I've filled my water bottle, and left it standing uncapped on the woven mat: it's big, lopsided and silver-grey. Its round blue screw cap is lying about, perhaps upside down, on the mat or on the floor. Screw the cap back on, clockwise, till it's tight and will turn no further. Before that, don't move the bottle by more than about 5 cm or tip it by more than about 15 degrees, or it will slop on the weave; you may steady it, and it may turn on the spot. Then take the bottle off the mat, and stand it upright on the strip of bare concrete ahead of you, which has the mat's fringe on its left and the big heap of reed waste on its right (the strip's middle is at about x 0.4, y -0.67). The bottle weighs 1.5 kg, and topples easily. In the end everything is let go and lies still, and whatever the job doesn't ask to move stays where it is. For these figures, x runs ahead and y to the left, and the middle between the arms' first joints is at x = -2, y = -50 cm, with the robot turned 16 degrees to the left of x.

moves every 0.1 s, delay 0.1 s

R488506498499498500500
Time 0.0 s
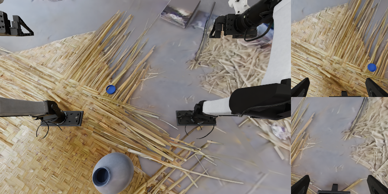C569 R580594351495588547600505502095 L380591352501588548600500498095

R476513496499496499500
R465519495499495499500
R462516495502495499500
R464512498504497499500
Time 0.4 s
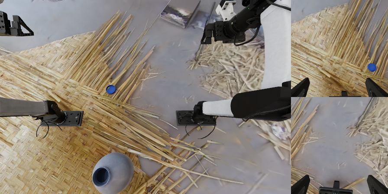C569 R572601348491591541599505509095 L380591352501588548600500498095

R478505502505500499500
R478506503504501499500
R475509503504500499500
R465514500503498499500
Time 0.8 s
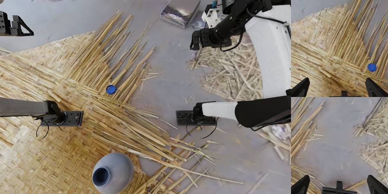C569 R562605346491591540599504515095 L380591352501588548600500498095

R475508501504500500500
R477507503504501501500
R474509503505500501500
R465514500504498500500
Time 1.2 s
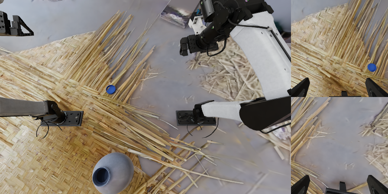C569 R553611345490592538598503520095 L380591352501588548600500498095

R473509501504499501500
R474508504504500501500
R472511505503500501500
R464517502502498500500
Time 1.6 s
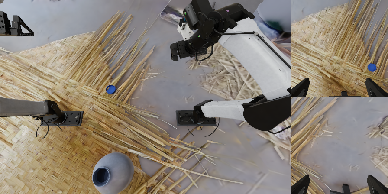C569 R543615343488592538597502525095 L380591352501588548600500498095

R472514503
R473513504502500500500
R470513504502499500500
R462518501502497500500
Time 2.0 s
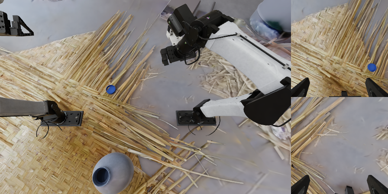C569 R534620342487593536595502530095 L380591352501588548600500498095

R471515502
R472514503502499500500
R469513503502499501500
R461517501502497500500
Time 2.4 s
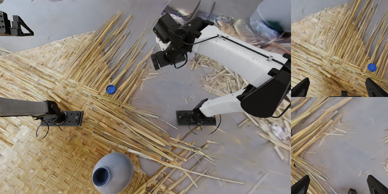C569 R524626340487593533594501535095 L380591352501588548600500498095

R470512502
R470511503503499501500
R467511504503499502500
R459515502502497501500
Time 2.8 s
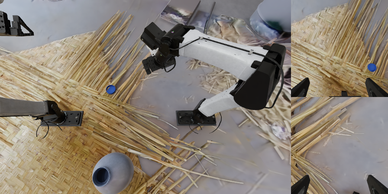C569 R515632339487594531592500540095 L380591352501588548600500498095

R467510503502498502500
R466507505503498503500
R463506504503497504500
R455510502503496503500
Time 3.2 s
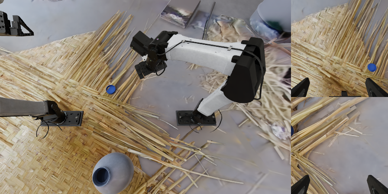C569 R506638337487595528590499544095 L380591352501588548600500498095

R464508502503497502500
R465508502502497502500
R463508503502497503500
R455512502502496503500
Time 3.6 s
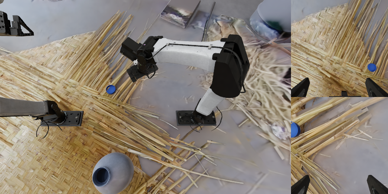C569 R497643336486595527587499549095 L380591352501588548600500498095

R464510501502497502500
R465511499501497502500
R463510500501497502500
R455513499501495503500
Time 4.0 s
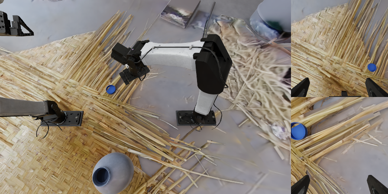C569 R487649335485596525584499554095 L380591352501588548600500498095

R464511499501496502500
R466513497500496502500
R463513497499496502500
R455516496499495502500
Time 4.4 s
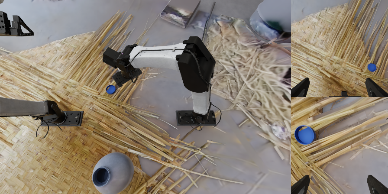C569 R477654335484596524582499557095 L380591352501588548600500498095

R465514495499495501500
R468515493499495500500
R466515493498494500500
R458518494498493500500
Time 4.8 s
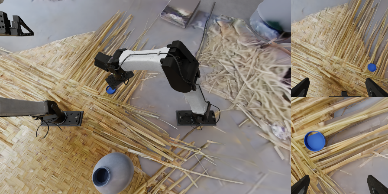C569 R466659334483596523579500561095 L380591352501588548600500498095

R470516492498494500500
R475520490498494498500
R478520490498495498500
R472520493498495499500
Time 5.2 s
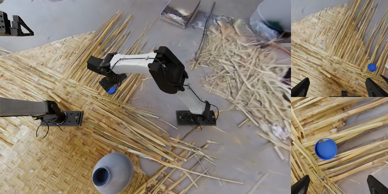C569 R456664333481596521576501565095 L380591352501588548600500498095

R477521492498495498500
R485517492498495498500
R492516494498496498500
R496515495499497498500
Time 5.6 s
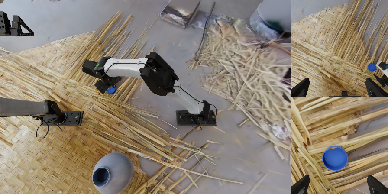C569 R449669332480596519574501568095 L380591352501588548600500498095

R496515496
R496515496
R495514496
R494514497
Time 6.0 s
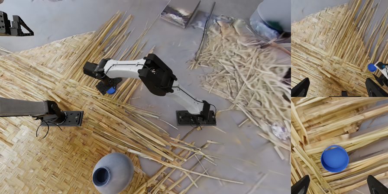C569 R450672332482597518573501568095 L380591352501588548600500498095

R494515496
R496517496
R497515496
R498513495
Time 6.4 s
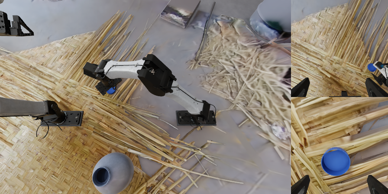C569 R449674332481596519573501568095 L380591352501588548600500498095

R498511495
R499511495
R499511495
R499511495
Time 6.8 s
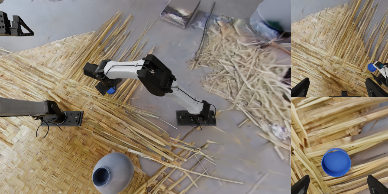C569 R448674332481596519573501568095 L380591352501588548600500498095

R500510496
R500506497
R500502499
hold
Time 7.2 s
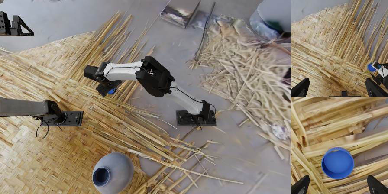C569 R448677331482597518572501569095 L380591352501588548600500498095

hold
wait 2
R497506502
R494511504
R492515505
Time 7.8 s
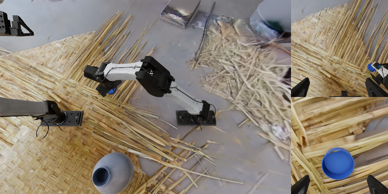C569 R448678331482597518572500569095 L380591352501588548600500498095

R490512507
R491503506
R491498506501501503500
R492497506501501504500
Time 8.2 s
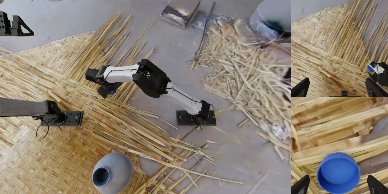C569 R448684331484597517572499570095 L380591352501588548600500498095

R493500506501501503500
R494503505501501503500
R496506505
R497506504
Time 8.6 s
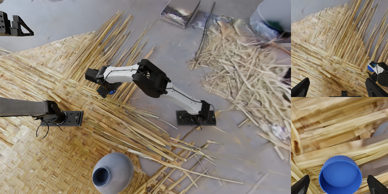C569 R446684331482597518572501570095 L380591352501588548600500498095

R499505504
R500503503
R501502503
R501502503
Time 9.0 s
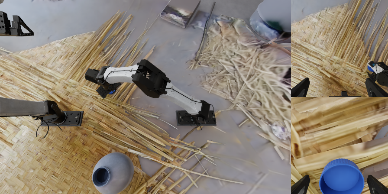C569 R445685331481596518572501570095 L380591352501588548600500498095

R502502503
R501502502
R501501501
hold
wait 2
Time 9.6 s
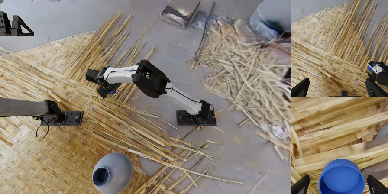C569 R445686331481596518572501570095 L380591352501588548600500498095

R500499501500500500460
R500499501500500500460
R500499501500500500471
R500500501500500500484
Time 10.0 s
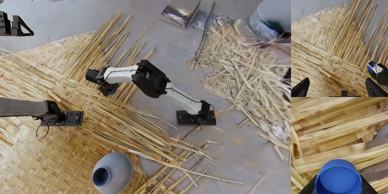C569 R445686331481596518572501570063 L380591352501588548600500498095

R500499501500500500484
R500500501500500500484
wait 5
R500484500 L509499498499501497500
R500470500 L519498497498503493500
R504456499502500503490 L531497494496505488500
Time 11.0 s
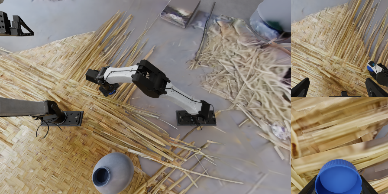C569 R446686331482597518572500570063 L380591352502588548600499498095

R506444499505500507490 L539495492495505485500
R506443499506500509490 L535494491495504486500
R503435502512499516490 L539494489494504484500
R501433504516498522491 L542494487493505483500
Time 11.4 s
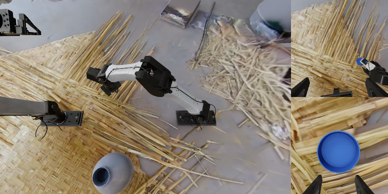C569 R451678330482597518572500570051 L390591351514589544599488492095

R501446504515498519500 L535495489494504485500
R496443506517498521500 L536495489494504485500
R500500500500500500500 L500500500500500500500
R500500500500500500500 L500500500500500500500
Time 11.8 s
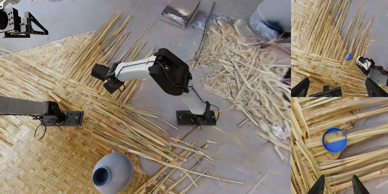C569 R456668330471592527571502570046 L400590349527588539596476488095

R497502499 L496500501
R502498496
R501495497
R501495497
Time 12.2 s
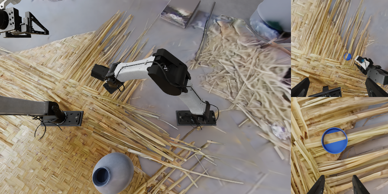C569 R455670330472592526571502570046 L400590350527588539596476488095

R494499501500498500540
R487504506500497500540
R477510513499495499530
R471516518498494498510
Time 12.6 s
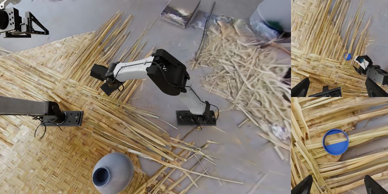C569 R453670331471592526570502571088 L400590350527588539596476488095

R480513515498494498505
R486514511498494497500
R490512507499494497500
R485510507499495498500
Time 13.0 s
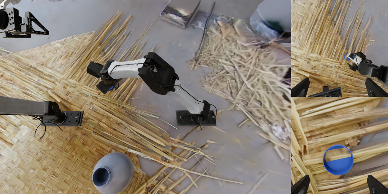C569 R446676336471593523567502574094 L400590350527588539596476488095

R489509505499496498500
R495510503499497498500
R499510502
R500509501
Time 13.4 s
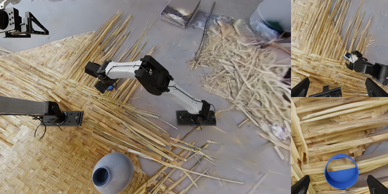C569 R442680338472594521565502576094 L400590350527588539596476488095

R499509502
R498508502
R497508502
R496508502
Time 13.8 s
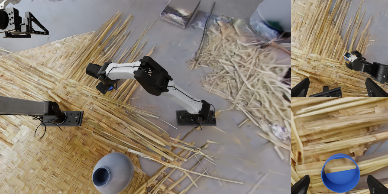C569 R443682338473594521564501576094 L400590350527588539596476488095

R496507502
R496505502
R497503502
R497502502
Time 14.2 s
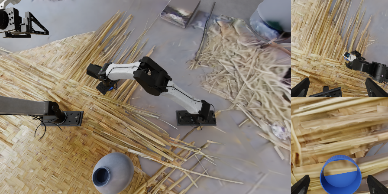C569 R443684338473594521564501576094 L400590350527588539596476488095

R497501502
R497502502
R498502501
R498502501
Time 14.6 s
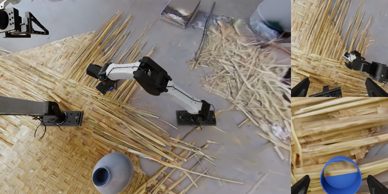C569 R442684338473594521564502577094 L400590350527588539596476488095

hold
hold
hold
R499498500
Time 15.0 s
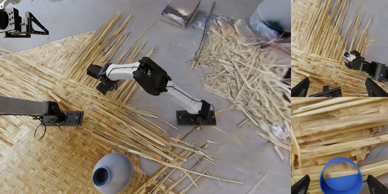C569 R442685338473594521564502577094 L400590350527588539596476488095

R499498500
R499497500
R499498500
R499498500
R499498500
R499498500
R499498500
R499498500
R499498500
R499498501
R499498500
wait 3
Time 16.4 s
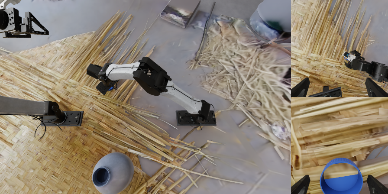C569 R442684338472594521564502577094 L400590350527588539596476488095

R501500500500500500460
R501500500500500500460
R501500500500500500471
R501500500500500500483
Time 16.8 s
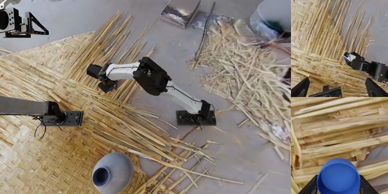C569 R442684338472594521564502577064 L400590350527588539596476488095

R501500500500500500483
R501500500500500500483
hold
hold
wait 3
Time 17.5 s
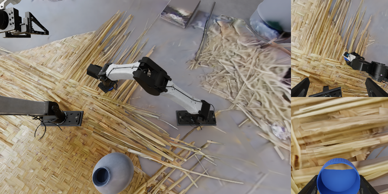C569 R442685338472594521564502577064 L400590350527588539596476488095

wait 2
R500498500
R500498500
R500498500
R500498500
R499497500
R499497501
R499497500
R499497500
R499497500
R499497500
R499497501
R499497500
R499497500
R499498500
R499498501
R499498500
R499498500
R499498500
R499484500 L508499498501500496500
R499470500 L517498497502500493500
R500457500502500503490 L528497495503500488500
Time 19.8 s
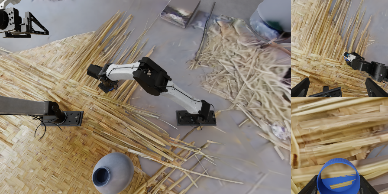C569 R443684338473594520564502577064 L400590350527588539596475488095

R499448501504499506490 L536496493504500484500
R501457500504499506490 L533495494504500484500
R504464499507497509490 L536493496505500482500
R506472498510496513490 L540493497506500480500
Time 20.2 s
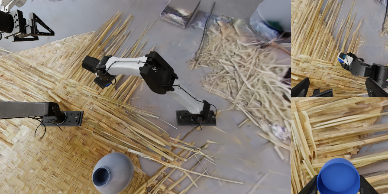C569 R442667338466591523563504577064 L408589347537583541593465488095

R506470499513496516490 L545493496506500478500
R498459503516496521490 L546490496506499477500
R488461508514497520490 L534489500506499481500
R488458508515497521490 L533489501504500481500
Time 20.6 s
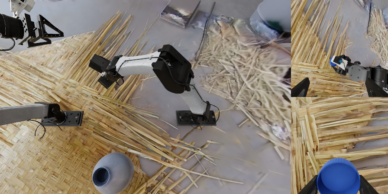C569 R448659336455585529560505580064 L420589344551574543585450485095

R491459506515497521490 L535490502503501481500
R497472503512498515490 L531492500502502484500
R498466503513498517490 L532490498501503483500
R498459502515498519490 L532489498500504482500
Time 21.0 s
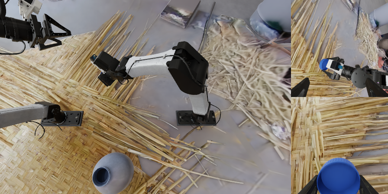C569 R448648337441572535556506582064 L429588343561566543577438485095

R501467501513498516490 L529491497500505485500
R501461501514499518490 L531491496499506484500
R502457500515499520490 L533490495499506483500
R504465499513500517490 L530491495499506484500
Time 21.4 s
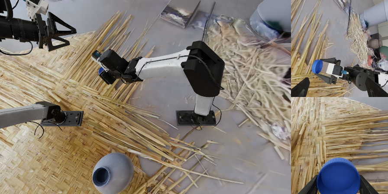C569 R451638336430559541554505584064 L437587343571558540568428484095

R506461498513500518490 L531490494499506484500
R507456497514500519490 L532487495500506483500
R508463496513500517490 L530488494500506484500
R510459495513500518490 L530488494499506483500
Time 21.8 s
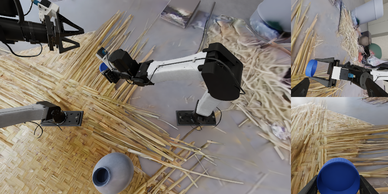C569 R456628335422544545552504585064 L445587341580550533557420483095

R512458494514500520490 L531487494499507483500
R512464493513500517490 L529487493500507484500
R515461492513500518490 L529487493499508485500
R517458492514500520490 L530487494497510486500
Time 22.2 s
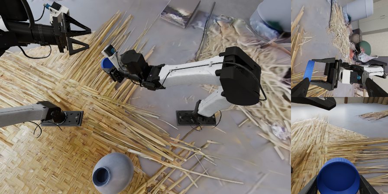C569 R461618334417527549551502586064 L453585339587541527546413484095

R517463492512501518490 L528489494496510488500
R520462491513501519490 L529492494495511488500
R522461491513502519490 L529492491495512488500
R523465490512502518490 L528492491496512489500
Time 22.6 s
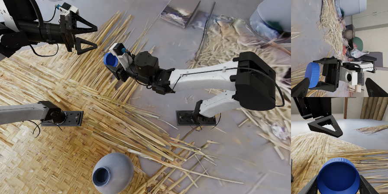C569 R467608332414509551551501586064 L461584338593533518536408485095

R525463490512503519490 L528493490495512489500
R528463489512503519490 L528493490495512489500
R528467489511503518490 L527493490495512489500
R528467489511503518490 L526493490495512489500
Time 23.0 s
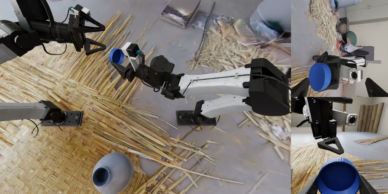C569 R476599329415490552552500585064 L469582337596526507527404488095

R526470490510502517490 L524493491495511490500
R524474490509502515490 L521493490496510490500
R521478492508502513490 L518494490497509491500
R515484494506502510490 L513495491498507493500
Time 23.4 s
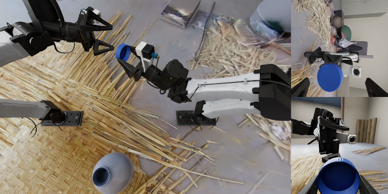C569 R483590326419473551553500585064 L476582336598519497518402493095

R512489495504502508490 L511495492499506494500
R510493496503501506490 L510497493499506495500
R510495496503501506490 L510498493499506495500
R509496496503501505490 L509499493499505496500
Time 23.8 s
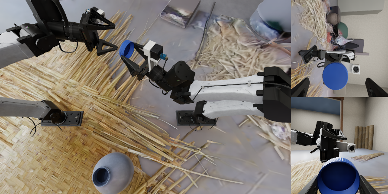C569 R487585325421465551554500584064 L479580335599514493514401494095

R508497496503501505490 L508499493499505496500
R507497496503501504490 L508499493499505496500
R507497497503501504490 L508500493499505496500
R505499497502501503490 L507501494500504497500
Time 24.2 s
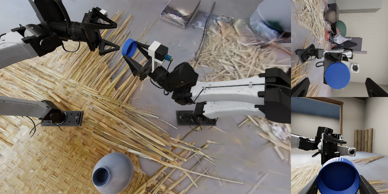C569 R489583324423460550555500584064 L480580335599512490511401496095

R503501498 L505501494500503498500
R502504499 L503502494500503498500
R501505499 L503502494500503498500
R500506499 L503502494501503498500
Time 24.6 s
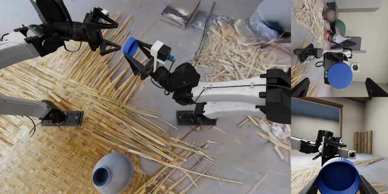C569 R491582324424458550555500584064 L481579334599510489510401496095

R500505499 L503503494
R499505500 L502503495
R498505500 L501501498
R498505500 L500500499
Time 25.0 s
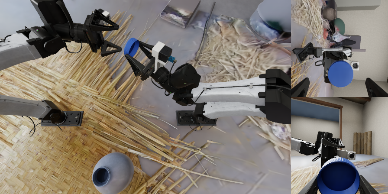C569 R491582323425457550555500583064 L482580333599509487509401495095

R498504500
R499502500
hold
hold
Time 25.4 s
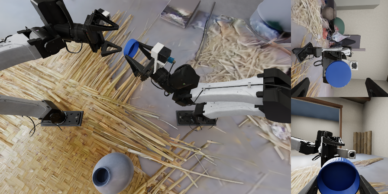C569 R491583323425457550555500583064 L482580333599509487508400495095

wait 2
L506502495
L512503490499500501500
L517504486
L518504488
L517504492500496501500
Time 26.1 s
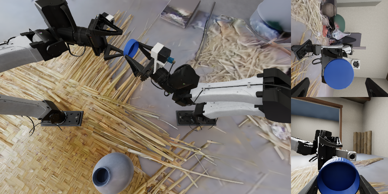C569 R491583323425457550555500583064 L486581328598509483509400495095

L512503498500495500500
L510501501500495500500
L509501502500496500500
L509500501500496500500
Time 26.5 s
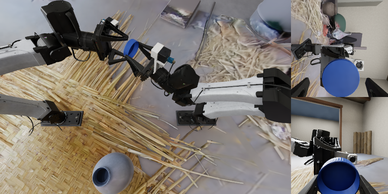C569 R491583323425457550555500583064 L490582325598510484510401496095

L509500500501497500500
L509498501501497499500
L509498501501497499500
L508498501501497499500
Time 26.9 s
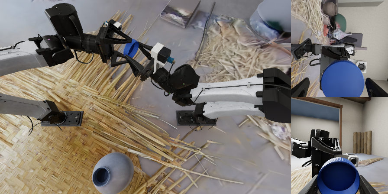C569 R491583323425457550555500583064 L492583323598511485510401496095

L506497502501497499500
L503496504501497499500
L502496505501497499500
L502497505
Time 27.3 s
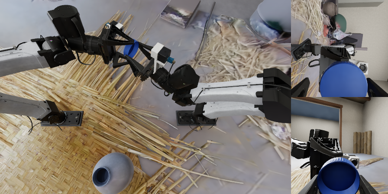C569 R491583323425457550555500583064 L493583322598511485510401496095

L501496504
L501497504
L501497503
L501497502
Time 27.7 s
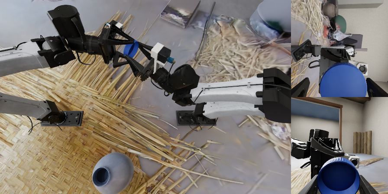C569 R491583323425457550555500583064 L494583323599511487510401496095

L501497501
L501497501
L500497500
L500497500
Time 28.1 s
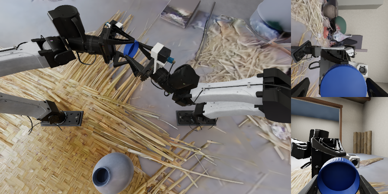C569 R491583323425457550555500583064 L494583323599511488510401496095

L500496500
L500496500
L500497500
L500498500
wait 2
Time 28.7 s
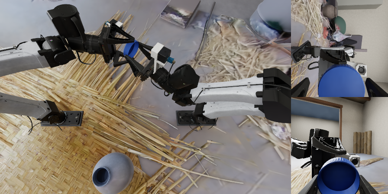C569 R491583323425457550555500583064 L494583323599510488510401496095

L500500500500501500460
L500500499500501500460
L500500499500501500470
L500502499500501501482
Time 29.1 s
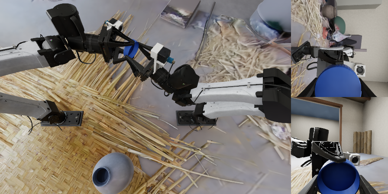C569 R491584324425458550556500583064 L494582323599510488509401495064

L500502499500501501483
L500502499499501501483
L500502499
L499502499
L499502499
L499502499
L499502499
L500502499
L500502499
L500502499
L499502499
L499502499
L500502499
L500502499
L500502499
L500502499
L500502499
L500502499
L500502500
L500502499
L500502500
hold
L500502500
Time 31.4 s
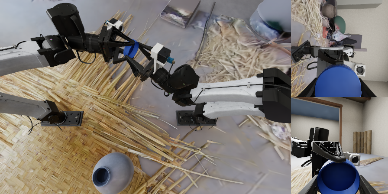C569 R491584323425458550556500583064 L494582323599510487509401495064

L500502500
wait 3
R500499501500500501532
R500499500500500501532
R500499500500500501523
L500496504502497498490
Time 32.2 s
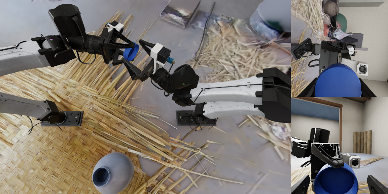C569 R491584323425458550556500583094 L494584322598512484512401498064

L500494504503497497490
L500494504503497497490
L500494504503497497490
L500494503503497498490
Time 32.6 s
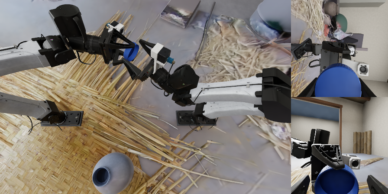C569 R491583323425457550556500583094 L494584323598512485512401497064

R507500495 L500495501502498498490
R514501490 L499496500
R522505480500498498500 L492498496503501501490
R525513472499497495500 L484500492505502503490
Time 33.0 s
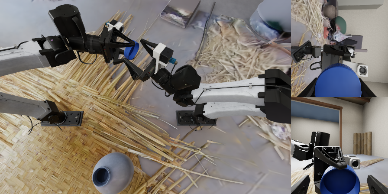C569 R493581322426455549555501584094 L494583324599511488510401496064

R516523468499493489500 L480504479510504507490
R504532468498491484500 L478510466513506511490
R496537475498491481500 L482515465512507512490
R491543473498489478500 L483522462513507514490
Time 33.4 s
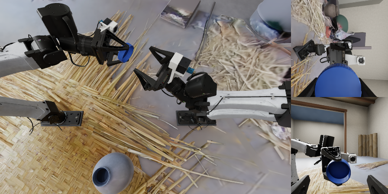C569 R500580311422454542547500588094 L489582318598515486513402486064

R490546470499488477500 L483527463513506516490
R490544470499488478500 L484526467512504516490
R491544467500487478500 L482525466513504516490
R492544466500486478500 L480525466514504516490
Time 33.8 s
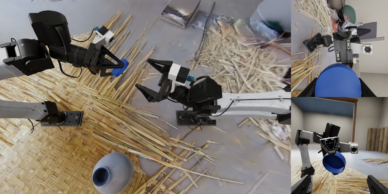C569 R500586301412465533537496593094 L485585305594527482522407472064

R493542469500487479500 L481522469514504515490
R494540467500487480500 L480521469515504515490
R495538466500486480500 L480521469516503516490
R497532468501487483500 L481518472514503515490
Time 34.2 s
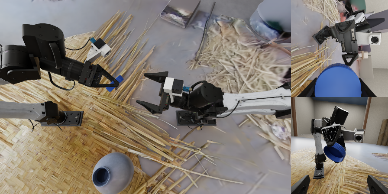C569 R499595291404480520522491597094 L481591293589541481530415458064

R499528469501487484500 L480515472515502514490
R499524466500486485500 L479513473516502514490
R500520468500487486500 L481511475516502513490
R500521466499487486500 L480510476516501513490
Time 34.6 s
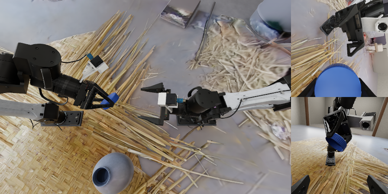C569 R498602281400495506506488599094 L476596280582555481537426444064

R500523466499486485500 L479512476517501513490
R500524469499487486500 L480512479516500513490
R500524468499487485500 L480513479516500513490
R501524465499486485500 L481514480517498514490
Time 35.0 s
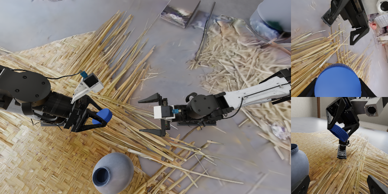C569 R498608271401508492491488599094 L471599267574565484538439431064

R501520467498487487500 L482514481516499514490
R502520467498487487500 L482515482517498514490
R502520466498486487500 L480515482518498514490
R503517467498487488500 L481513483516498513490
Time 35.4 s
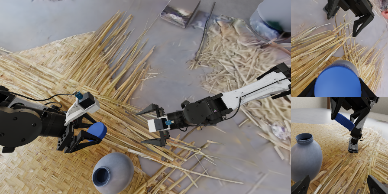C569 R498614261404521479477490597094 L466602256566574490540454421064

R503517465498486487500 L480514482517498514490
R503517464497485487500 L480514483518498514490
R503515467497486488500 L481512485518498512490
R504513472497488490500 L481513486518499512490
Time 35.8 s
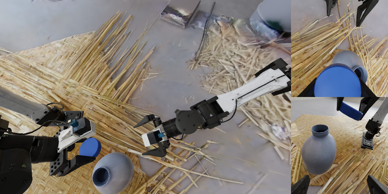C569 R498620251412533467463495593094 L462606244557582497539470413064

R505511477498490491500 L482511492517498511490
R505505480498492494500 L483509493516498510490
R503503483498493495500 L485508497515498509490
R504503487498495495500 L487505503513498507490
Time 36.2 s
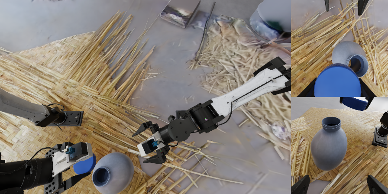C569 R498624245418540459455499589094 L458609235550586505539483409064

R504502492498496497500 L489504505512498507490
R504500494498497498500 L490503506511498506490
R503499496499498498500 L491503504511499506490
R503499497 L491504505511499505490
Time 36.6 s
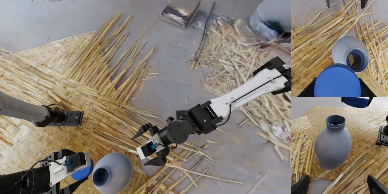C569 R498625243420541457452500588094 L456611232546588510539490408064

R503499497 L491503505511499505490
R503500497 L492502505510499505490
R503500497 L492502505510499505490
R502500498 L493502508509499504490
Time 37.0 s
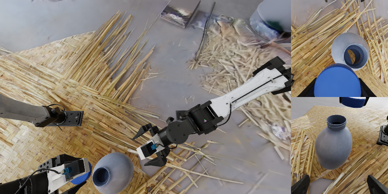C569 R499625243421542456452501588094 L455612229544589512538494408064

L494502511509499504490
L495500512508498503490
L495500512508498503490
L496500511508499502490
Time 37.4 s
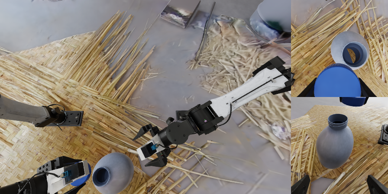C569 R499625242421543455451502587094 L454612229543589513538495408064

L496501511508499502490
L496501510507499502490
L496500509505499502490
L497499506503500501490
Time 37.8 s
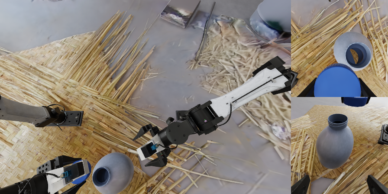C569 R499625242421543455451502587094 L454612230542589518539500408064

L498499504
hold
hold
hold
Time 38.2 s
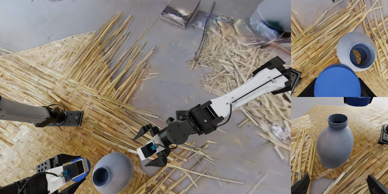C569 R499625242421543455451502587094 L453612232541589520539502408064

hold
L507501496500498500507
L514502493500496500500
L525504488500493500500
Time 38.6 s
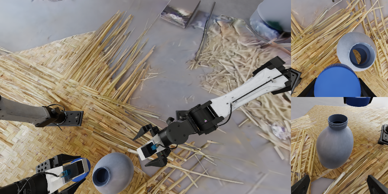C569 R499625242421543455451502587094 L453612231541589520539502408064

L531507486500490501500
L534509488500488501500
L531509490500488501500
L522508494500491501500
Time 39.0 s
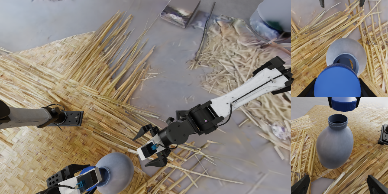C569 R499625242421543455451502587094 L463613225540589522547501412064

L512509499501494501500
L505510503501496501500
L503512504501497501500
L503515503
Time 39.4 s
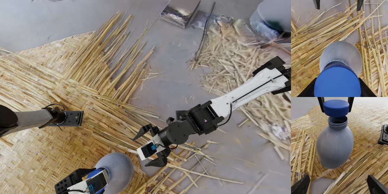C569 R499625242421543455451502587094 L467615223539589524551501414064

L503517503
L503515502
L503511502
L502512501
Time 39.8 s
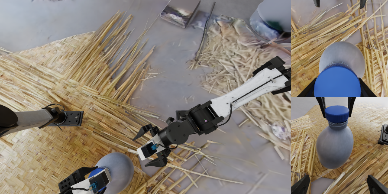C569 R499625242421543455451502587094 L467618224539588527551503414064

L500513499497498501500
L499513498497499501500
L499510498496499501500
L500507498496499501500
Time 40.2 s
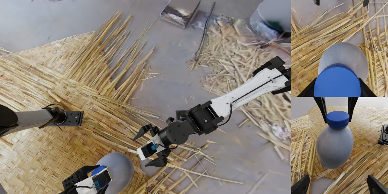C569 R499625242421543455451502587094 L468621225538588528552505415064

L500505498496499501500
L499503498496499501500
L499503498497499501500
L499503499497500501500
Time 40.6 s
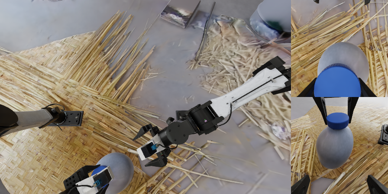C569 R499625242421543455451502587094 L468622225538588528552505415064

L499503499497500501500
L499503499497500501500
L499502498497500501500
L499502498
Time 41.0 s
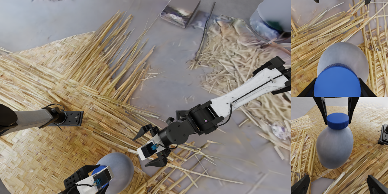C569 R499625242421543455451502587094 L468622225538588528553504415064

L498502499
L498502499
L499502499
L499502499
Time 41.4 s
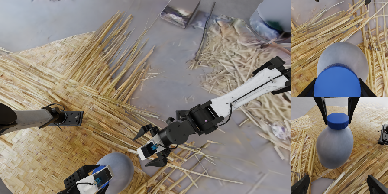C569 R499625242421543455451502587094 L468622225538589526553502415064

L499502499
L499502499
L499502499
hold
L500502500500508501500
L500502499500516500500
L500503498500523500500
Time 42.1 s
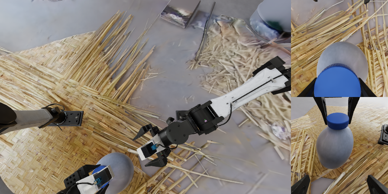C569 R499625242421543455451502587094 L468622224539589524550502413064

L501503497501526501500
L500503497502528502500
L500504497502528502500
L500504497502529501500
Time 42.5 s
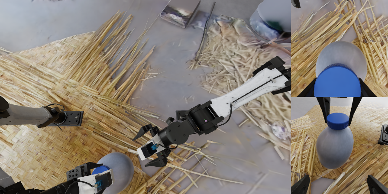C569 R499625242421543455451502587094 L468622224545589513528500404064

L500505497502529501500
L500505497502529501500
L500505497502530502500
L499505497503530502500
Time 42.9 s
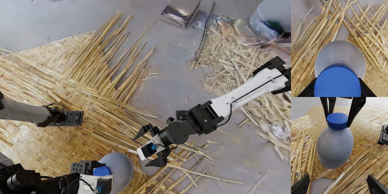C569 R499625242421543455451502587094 L468622224547588500501500400064

L499505497503530501500
L498505497503530501500
L498505497502529501500
L498505497502530501500
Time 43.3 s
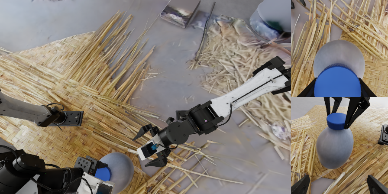C569 R499625242421543455451502587094 L468622224544589488473501404064

L498505497502530501500
L498505497502530501500
L497505496502530501500
L497505496501530501500
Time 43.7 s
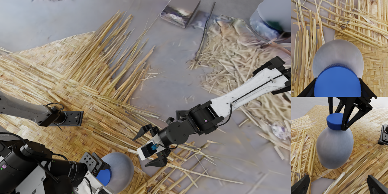C569 R499625242421543455451502587094 L468622224539589477448501415064

L497505496501530501500
L496505496501530501500
L496505496501530501500
L496505495501531501500
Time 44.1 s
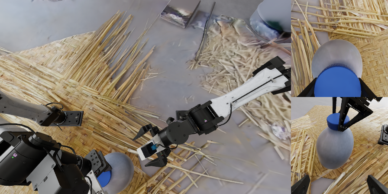C569 R499625242421543455451502587094 L467622224532589467427501432064

L500500500500500500500
L500500500500500500500
L501500501500497500500
hold
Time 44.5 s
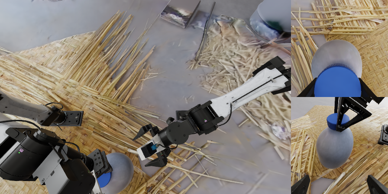C569 R499625242421543455451502587094 L467622224528589464420501441064

hold
L501501501500502500500
L500502501500506500500
L500503500500510500500
L499503499500514500500
L499504499500516500500
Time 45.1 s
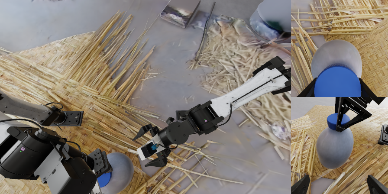C569 R499625242421543455451502587094 L467622224527588462417501444064

L499505498501517501500
L499505498501512501500
L499505499502508501500
L499505500502505501500
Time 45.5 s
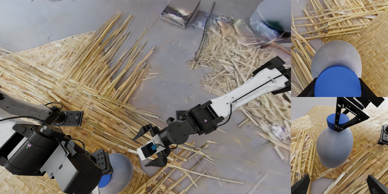C569 R499625242421543455451502587094 L467622224523588458411502454064

L499505499502504502500
L499505500502503502500
L499505500502503502500
L499505500502502501500
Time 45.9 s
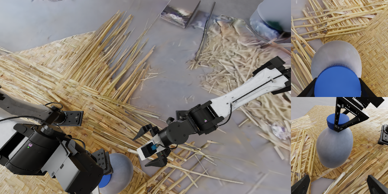C569 R499625242421543455451502587094 L467622224522588458410501456064

L499505500
L500505501
L500505502
L500503502501499501514
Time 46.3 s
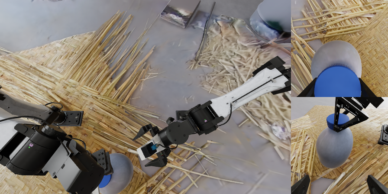C569 R499625242421543455451502587094 L467622224522588458410502457064

L500502501
L501499501500498500517
L503492499498497497508
L505489499497497496514
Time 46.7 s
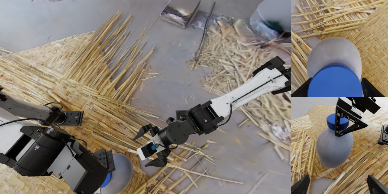C569 R499625242421543455451502587094 L466625224518590460409499459083

L505489499497497496510
L505488499497497496506
L505488498497497496500
L505488498497497496500
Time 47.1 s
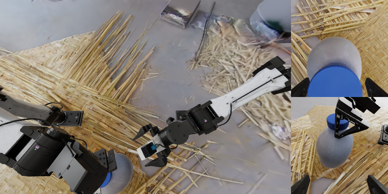C569 R499625242421543455451502587094 L466625224517590460409499459094

L505489498497497496500
L504483499497497496500
L503478501498498496500
L499471503498499496500
L495466505499499497500
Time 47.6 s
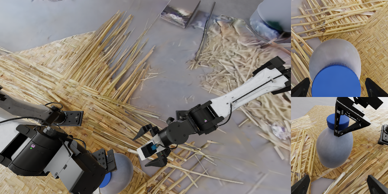C569 R499625242421543455451502587094 L467622224520589458410500457094

R494497495500503499500 L479470507
R487493491501506498500 L465476509501500501500
R484492489501507497500 L462484511
R478492488502512494500 L457492510503500503500
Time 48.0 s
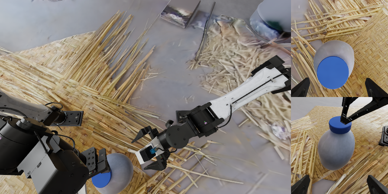C569 R497622239421542455452502587094 L462612225523587456410503457094

R474494488503515492500 L455499512504499505500
R474497488503516491500 L458503511505499505500
R475499492504517490500 L460500511504499504500
R479503496504517490500 L464500511504499503500
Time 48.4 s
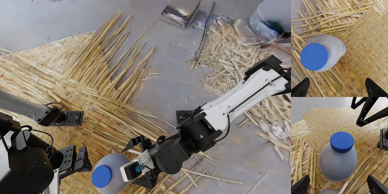C569 R489616231419545463460503592094 L449609227521587456409502459094

R482505497505516490500 L468502511504498503500
R486508499505514491500 L473503510504498503500
R492511503505511492500 L481504508504498503500
R494512504505510492500 L485505507504498503500
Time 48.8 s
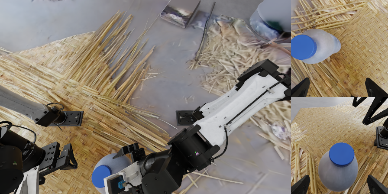C569 R482612227417549473471504596094 L439607229520588456408501460094

R495512504505509493500 L487505507504498502500
R494511502505508494500 L487505506503498502500
R495511502504507494500 L488504506503499502500
R495511503504506494500 L489503506503499502500
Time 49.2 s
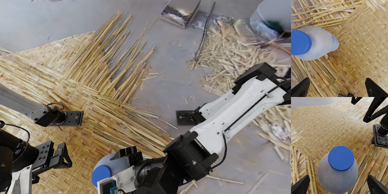C569 R479612226417552478477504597094 L435606229519588457409500460094

R495510502504506494500 L490504506503499502500
R496510502505506494500 L489504505503499501500
R498512503505505495500 L492504505503499501500
R500514504505504495500 L495504505503499501500
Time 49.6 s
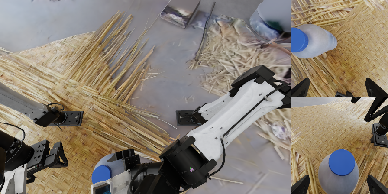C569 R477610224418553481480504598094 L432606230519589457408500460094

R501514506504504496500 L498505504503498501500
R501514506504503496500 L499505504503498501500
R501513505504503496500 L499505503503499501500
R501513505504502496500 L499505503
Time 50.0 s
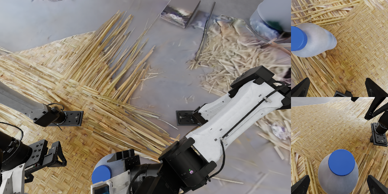C569 R477611225418554482481504598094 L432606230519589458409500459094

R501511504504502497500 L499504503
R501507503502501498500 L499504502
R500502502 L500503501
L500502500
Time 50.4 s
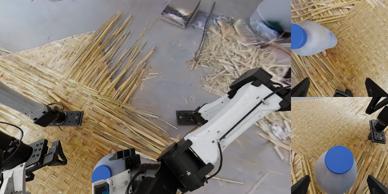C569 R478614226419557485483501599094 L431607231518590460409500459094

hold
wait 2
R494504499
R488508497
R482512496
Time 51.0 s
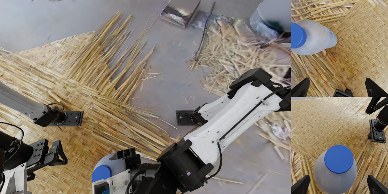C569 R477615225420558486483501599094 L431607231518590460409500459094

R479511495
R479506495
R484499495498499503500
R486497494497498503500
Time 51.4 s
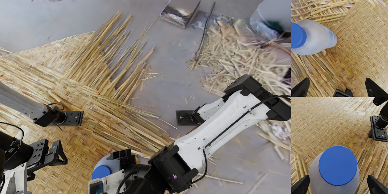C569 R473621225421560488485499599094 L431607231518590460409500459094

R487496494497498503500
R486498495498498503500
R487500495498498502500
R487500495498497502500
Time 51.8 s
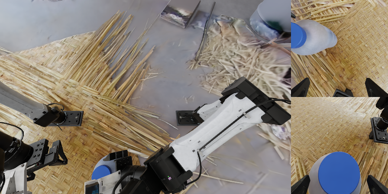C569 R470621224420559488485500599094 L431607231518590460409500459094

R487499495498497502500
R488499496498497502500
R491498496498498502500
R494497496498498502500
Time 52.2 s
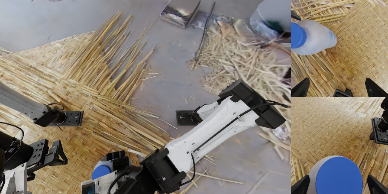C569 R468622224420559488485500599094 L431607231518590460409500459094

R495496496498498502500
R495496496498498502500
R495496496498498502500
R496497497
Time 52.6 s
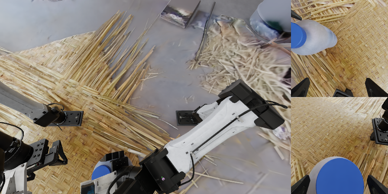C569 R467622223420558487485500599094 L431607231518590460409500459094

R497498499
R498499499
hold
hold
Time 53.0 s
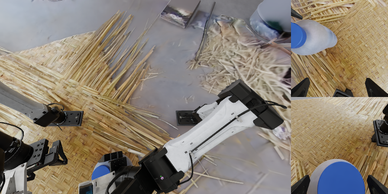C569 R466621223419557486483501599094 L431607231518590460409500459094

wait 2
R500500502500500500495
R500500503500500500495
R500500503500500500494
R501500502500500500494
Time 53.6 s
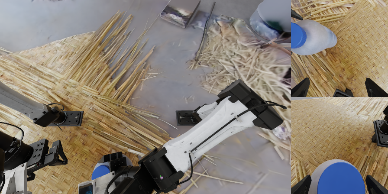C569 R466621223419557485483501599089 L431607231518590460409500459094

R502500501500500500494
R502501501500500499494
R502501501500500499494
R502500501501500500494
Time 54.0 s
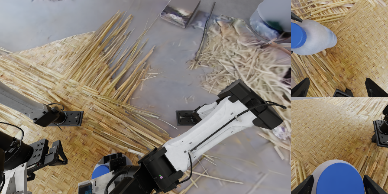C569 R466621223419557485483502599080 L431607231518590460409500459094

R502500501501500500494
R501500501501500500494
R501500501500500500494
R501501501500500500494
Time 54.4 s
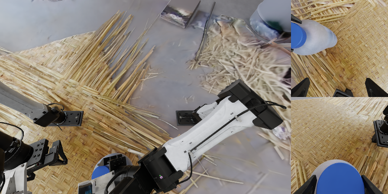C569 R466622223419557485483501599071 L431607231518590460409500459094

R501501501500500500494
R502500501500500500494
R502501500500500500494
R502501500500500499494
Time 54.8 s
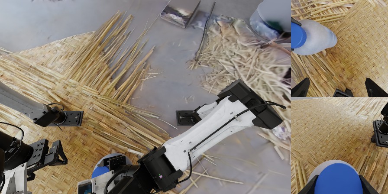C569 R465622224419557486483501599064 L431607231518590460409500459094

R501501501500500499495
R501501501500500499495
R502501501500503500507
R502501500500506500500
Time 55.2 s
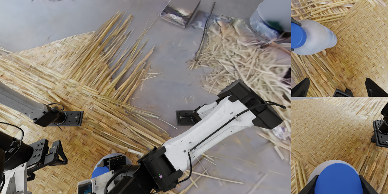C569 R465622224419557486483501599063 L431607231518590460409500459094

R502501502500510499500
R502500502500513499500
R501500502501516499500
R500500501501516500500
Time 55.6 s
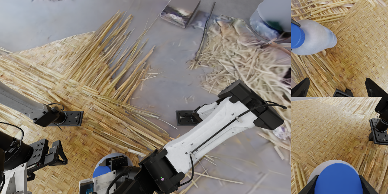C569 R466621224418557491490501600063 L431607231518590460409500459094

R499500500501512500500
R499500500500508500500
R497500500501506500500
R497500499501505500500
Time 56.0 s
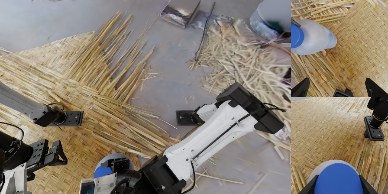C569 R467621224418557498499501600063 L431607231518590460409500459094

R497500499501504500500
R497500499501504501500
R497500500501503501500
R496500500
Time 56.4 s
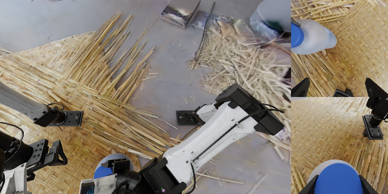C569 R467621224419558500501501600063 L431607231518590460409500459094

R496500500
R496500501
R496500501
R497500501
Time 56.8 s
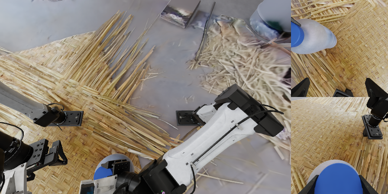C569 R467621224419558501502501600063 L431607231518590460409500459094

R498498500499500501490
R499496499
R497491497497500503490
R495486495495500505490
R493478494495500506490
R492470493494500507490
R493462493494500507490
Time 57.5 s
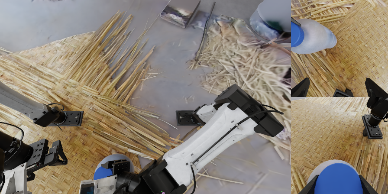C569 R467621224419558501502501600063 L431607231518590460409500459094

R493453494494500507490
R494445500494501508490
R495437505494502509490
R497431516494503510490
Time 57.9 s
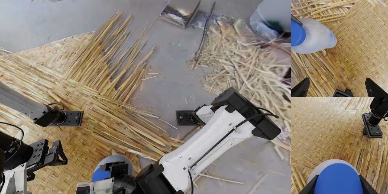C569 R466621223421561503503500600063 L431607231518590460409500459094

R497425524494505512490
R495427520492505514490
R494429517492504515490
R493429513491503517490
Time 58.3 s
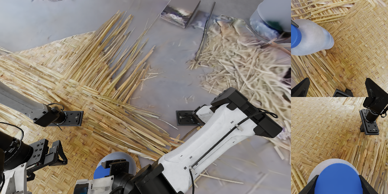C569 R468620225425566505505497600063 L431607231518590460409500459094

R493429511491503517490
R493429511491503518490
R493429511492503518490
R494429523492506518490
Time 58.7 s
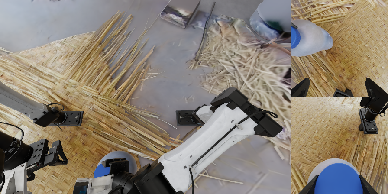C569 R468619227426567506506497600063 L431607231518590460409500459094

R494431520491506518490
R496433529490509519490
R497436535490511519490
R499440539489513520490
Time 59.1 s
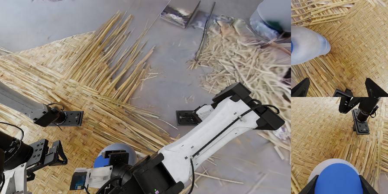C569 R468616234427567512509493599063 L431607231518590460409500459094

R500445535489512519490
R503453538490514518490
R504460540491514517490
R506465543491515516490
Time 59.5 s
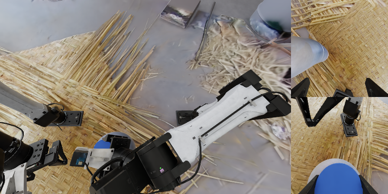C569 R468611246426565518519494598063 L431607231518590460409500459094

R504465531492512516490
R505463532492513517490
R505462534492513518490
R506462539491515519490
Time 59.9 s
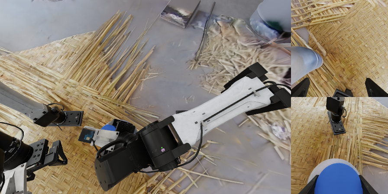C569 R471611259430566527529492595063 L431607231518590460409500459094

R504462529492512519490
R505464531493512519490
R507467533494513518490
R509470538494514518490
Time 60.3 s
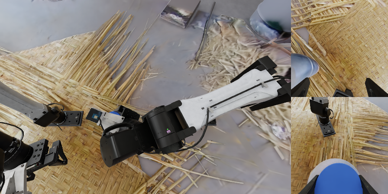C569 R474609270431565534539494592063 L431607231518590460409500459094

R505469529494512517490
R506469531495512518490
R508470532496513518490
R511470537496514518490
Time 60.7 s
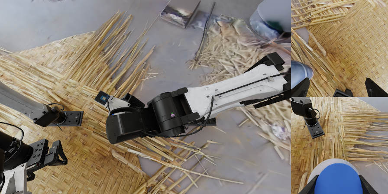C569 R478609281435565540548493587063 L431607231518590460409500459094

R506470528496512518490
R508471530497512518490
R510473531498512518490
R512475536498513518490
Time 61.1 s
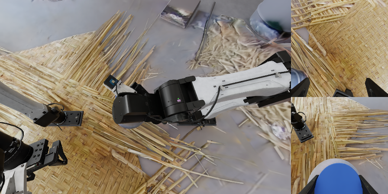C569 R483608291439564547557494582063 L431607231518590460409500459094

R507474527498511518490
R507474529499511518490
R508474529499511517490
R512475533499512518490
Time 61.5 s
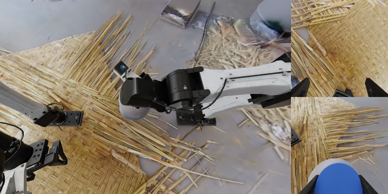C569 R489608302445564554566494575063 L431607231518590460409500459094

R507475525500510518490
R509476526501510517490
R509476528501509517490
R512477533501511517490
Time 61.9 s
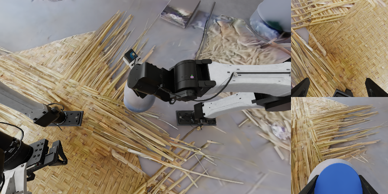C569 R495607311451563560574495567063 L431607231518590460409500459094

R507476526502509517490
R507475526503509517490
R508476527504509517490
R511477531503510518490
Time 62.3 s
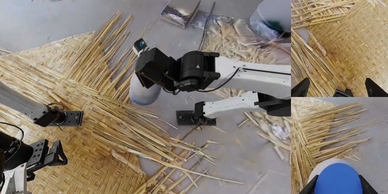C569 R502606321458563565581494559063 L431607231518590460409500459094

R505477525504508518490
R506477527505508518490
R506478528506508518490
R509478532506509519490
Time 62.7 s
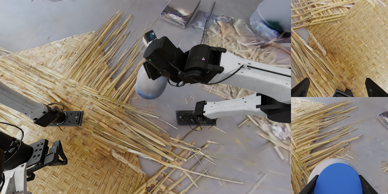C569 R511607330466564569587493549063 L431607231518590460409500459094

R501476526507506519490
R501475528509506519490
R501475530510506520490
R504476535510508521490
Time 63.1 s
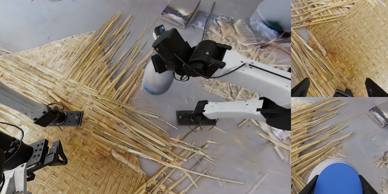C569 R520609337475565572591492540063 L431607231518590460409500459094

R498473530511506521490
R499473531513505520490
R501474532513505519490
R504475536514506520490
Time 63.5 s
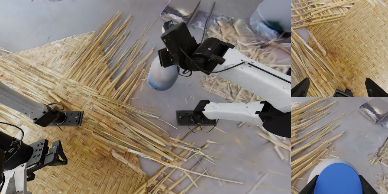C569 R528612345483565574595492529063 L431607231518590460409500459094

R499472532514505519490
R500472534516505518490
R502472536516505518490
R506474541517506518490
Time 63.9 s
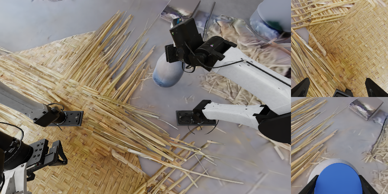C569 R537614352491566575598492519063 L431607231518590460409500459094

R500472537517504518490
R500471538518504516490
R501472541518504515490
R500474541518503515490
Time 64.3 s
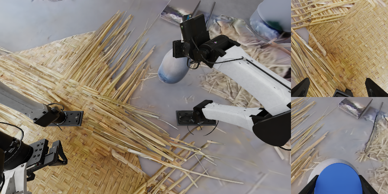C569 R546615358499565576599493508063 L431607231518590460409500459094

R501474542519503515490
R500472541519502514490
R497470539520501514490
R489468534520499513490
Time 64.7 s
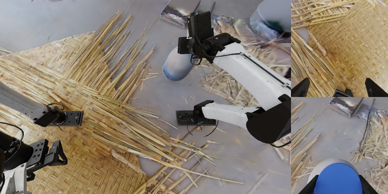C569 R554618364506565575600493498063 L431607231518590460409500459094

R486466533521498513490
R485464532521498514490
R487464533521498514490
R488463533521499513490
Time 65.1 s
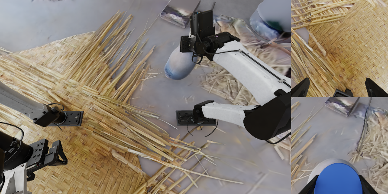C569 R557619366508566575600493495063 L431607231518590460409500459094

R487462531522498513490
R486461531522498512490
R486459532522498512490
R487459533522498512490
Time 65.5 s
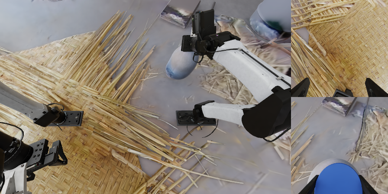C569 R560620368510566574599493493063 L431607231518590460409500459094

R485459532522498512490
R483457530523497512490
R481455529524496512490
R480455529524496513490
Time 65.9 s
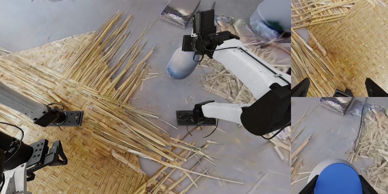C569 R561621368512567573599492491063 L431607231518590460409500459094

R480455529524496513490
R481455528523496512490
R482457527522497512490
R484458526522498511490
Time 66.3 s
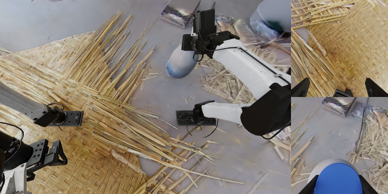C569 R560620369509566575600495493063 L431607231518590460409500459094

R487459524521499510490
R490461522520500508490
R493464520518500507490
R494466518516500506490
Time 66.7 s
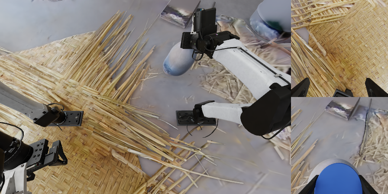C569 R558618371506563578600499493063 L431607231518590460409500459094

R495469516515500505490
R495470515514500505490
R495470515514500504490
R495471515514500504490
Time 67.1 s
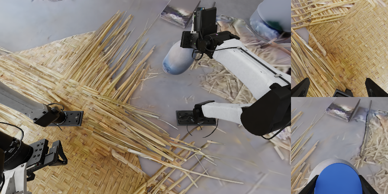C569 R558617372505562579600500493063 L431607231518590460409500459094

R495472516514500504490
R495473516513500504490
R495474516513500504490
R495476516513500504490
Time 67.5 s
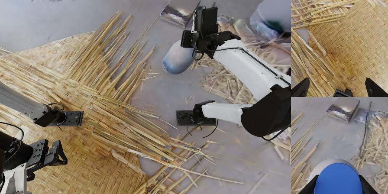C569 R558616372505561579600501493063 L431607231518590460409500459094

R496478515512500504490
R496479515512500504490
R496479515512500504490
R495483515512500504490
R495487515512500504490
R495494515512500504490
R496501515512500504490
R496507513511500503490
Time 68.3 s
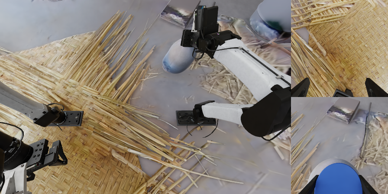C569 R558616372505560580600501494063 L431607231518590460409500459094

R498511510510500503490
R499510506508500503490
R500509504508500503490
R500506502508500503490
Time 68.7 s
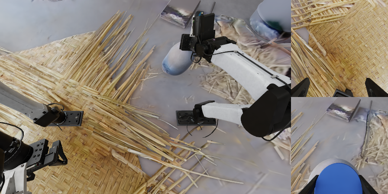C569 R558621371505560580600501494063 L431607231518590460409500459094

R500505502508500503490
R501505503508500503490
R501506503507500503490
R500506504507500503490
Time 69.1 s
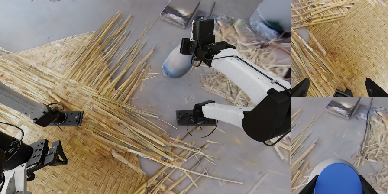C569 R559624369504561579600501494063 L431607231518590460409500459094

R500509504506500502490
R500512503504500502490
R501514503504500502490
R501515503503500501490
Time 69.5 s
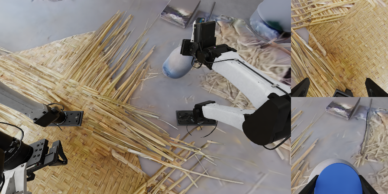C569 R559624367504560580600502494063 L431607231518590460409500459094

R501517502
R500520501501500501490
R501520502
R500520503
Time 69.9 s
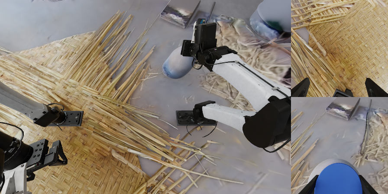C569 R559624367504559581600503494063 L431607231518590460409500459094

R500521503
R500521503
R500522503
R500522503
R499521503
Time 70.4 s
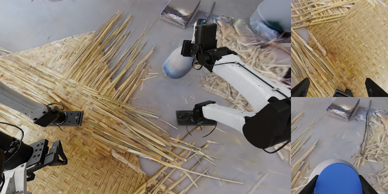C569 R560624367504558582600503493063 L431607231518590460409500459094

R499521502
R499521502
R499520501
R498520500497499500490
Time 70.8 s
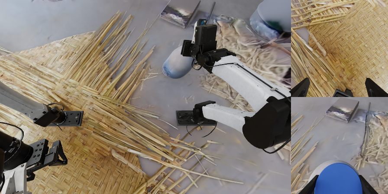C569 R560624368504555583600504493063 L431607231518590460409500459094

R498519498495499500490
R498519497494499500490
R499519495493499499490
R499519494493499499490
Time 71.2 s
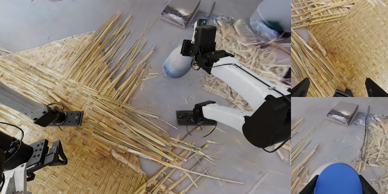C569 R560624369504552585600504493063 L431607231518590460409500459094

R499518493493499499490
R500518493493500499490
R500518493492500499490
R501513495494500500514
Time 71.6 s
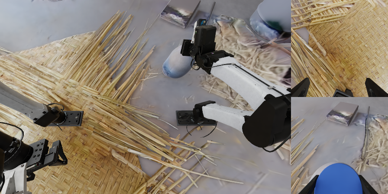C569 R560624370504552586600504493063 L431607231518590460409500459094

R502508496496500500500
R502504497498500499508
R505503495497500495500
R507506494496500494511
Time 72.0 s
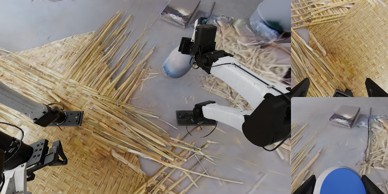C569 R558622371501548588599511493075 L431607231518590460409500459094

R506507493495499493511
R506510492494499493506
R507513490492500492500
R508515489491500492500
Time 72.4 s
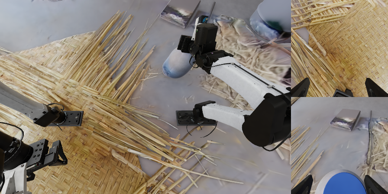C569 R558620373500545589599512493085 L431607231518590460409500459094

R508515488491500492500
R508516489491500492510
R508515489491500493510
R507513490492501494505
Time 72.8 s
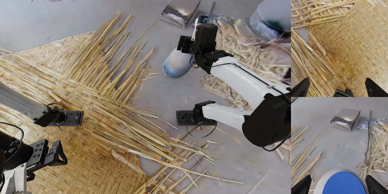C569 R558621372501546589599510494092 L431607231518590460409500459094

R505511492493501496500
R503507494495500497500
R501504497
R500496496
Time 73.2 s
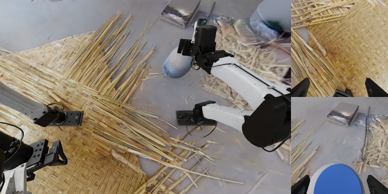C569 R560624370503552585600505493094 L431607231518590460409500459094

R499489494
R498480490
R497475488
R496473481
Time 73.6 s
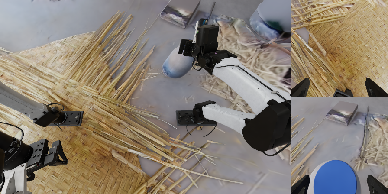C569 R561621367504552585600504493094 L431607231518590460409500459094

R495474474
R495475465
R496474459
R497479461497502501500
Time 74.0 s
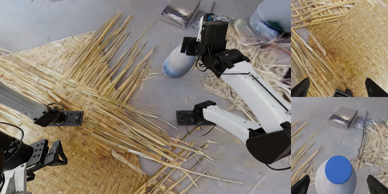C569 R559610359503549587600504495094 L431607231518590460409500459094

R499484465497503501500
R502497478496503500500
R503505489495503500500
R503507496496503500500
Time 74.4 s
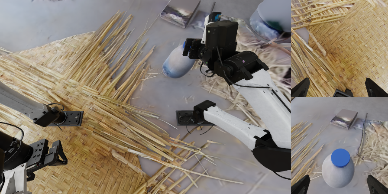C569 R558603349502549587600504495094 L431607231518590460409500459094

R500503500498502501500
hold
R498499502
R497499502
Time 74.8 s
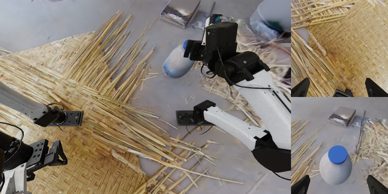C569 R559604348504551586600504493094 L431607231518590460409500459094

R498500501
R498500501
hold
hold
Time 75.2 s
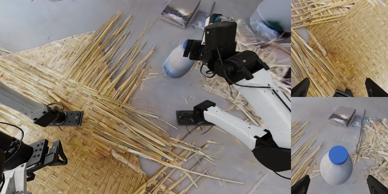C569 R559604349504551586600505493094 L431607231518590460409500459094

hold
hold
hold
hold
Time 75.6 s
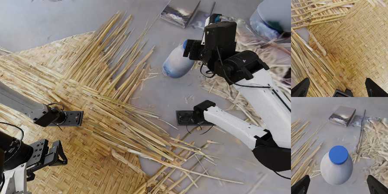C569 R559604349504551586600505493094 L431607231518590460409500459094

hold
hold
hold
hold
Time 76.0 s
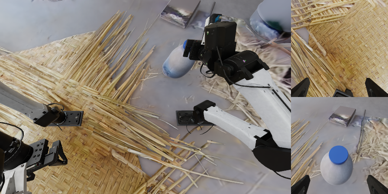C569 R559604349504551586600505493094 L431607231518590460409500459094

hold
hold
hold
hold
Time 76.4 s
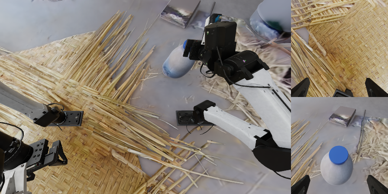C569 R559604349504551586600505493094 L431607231518590460409500459094

done
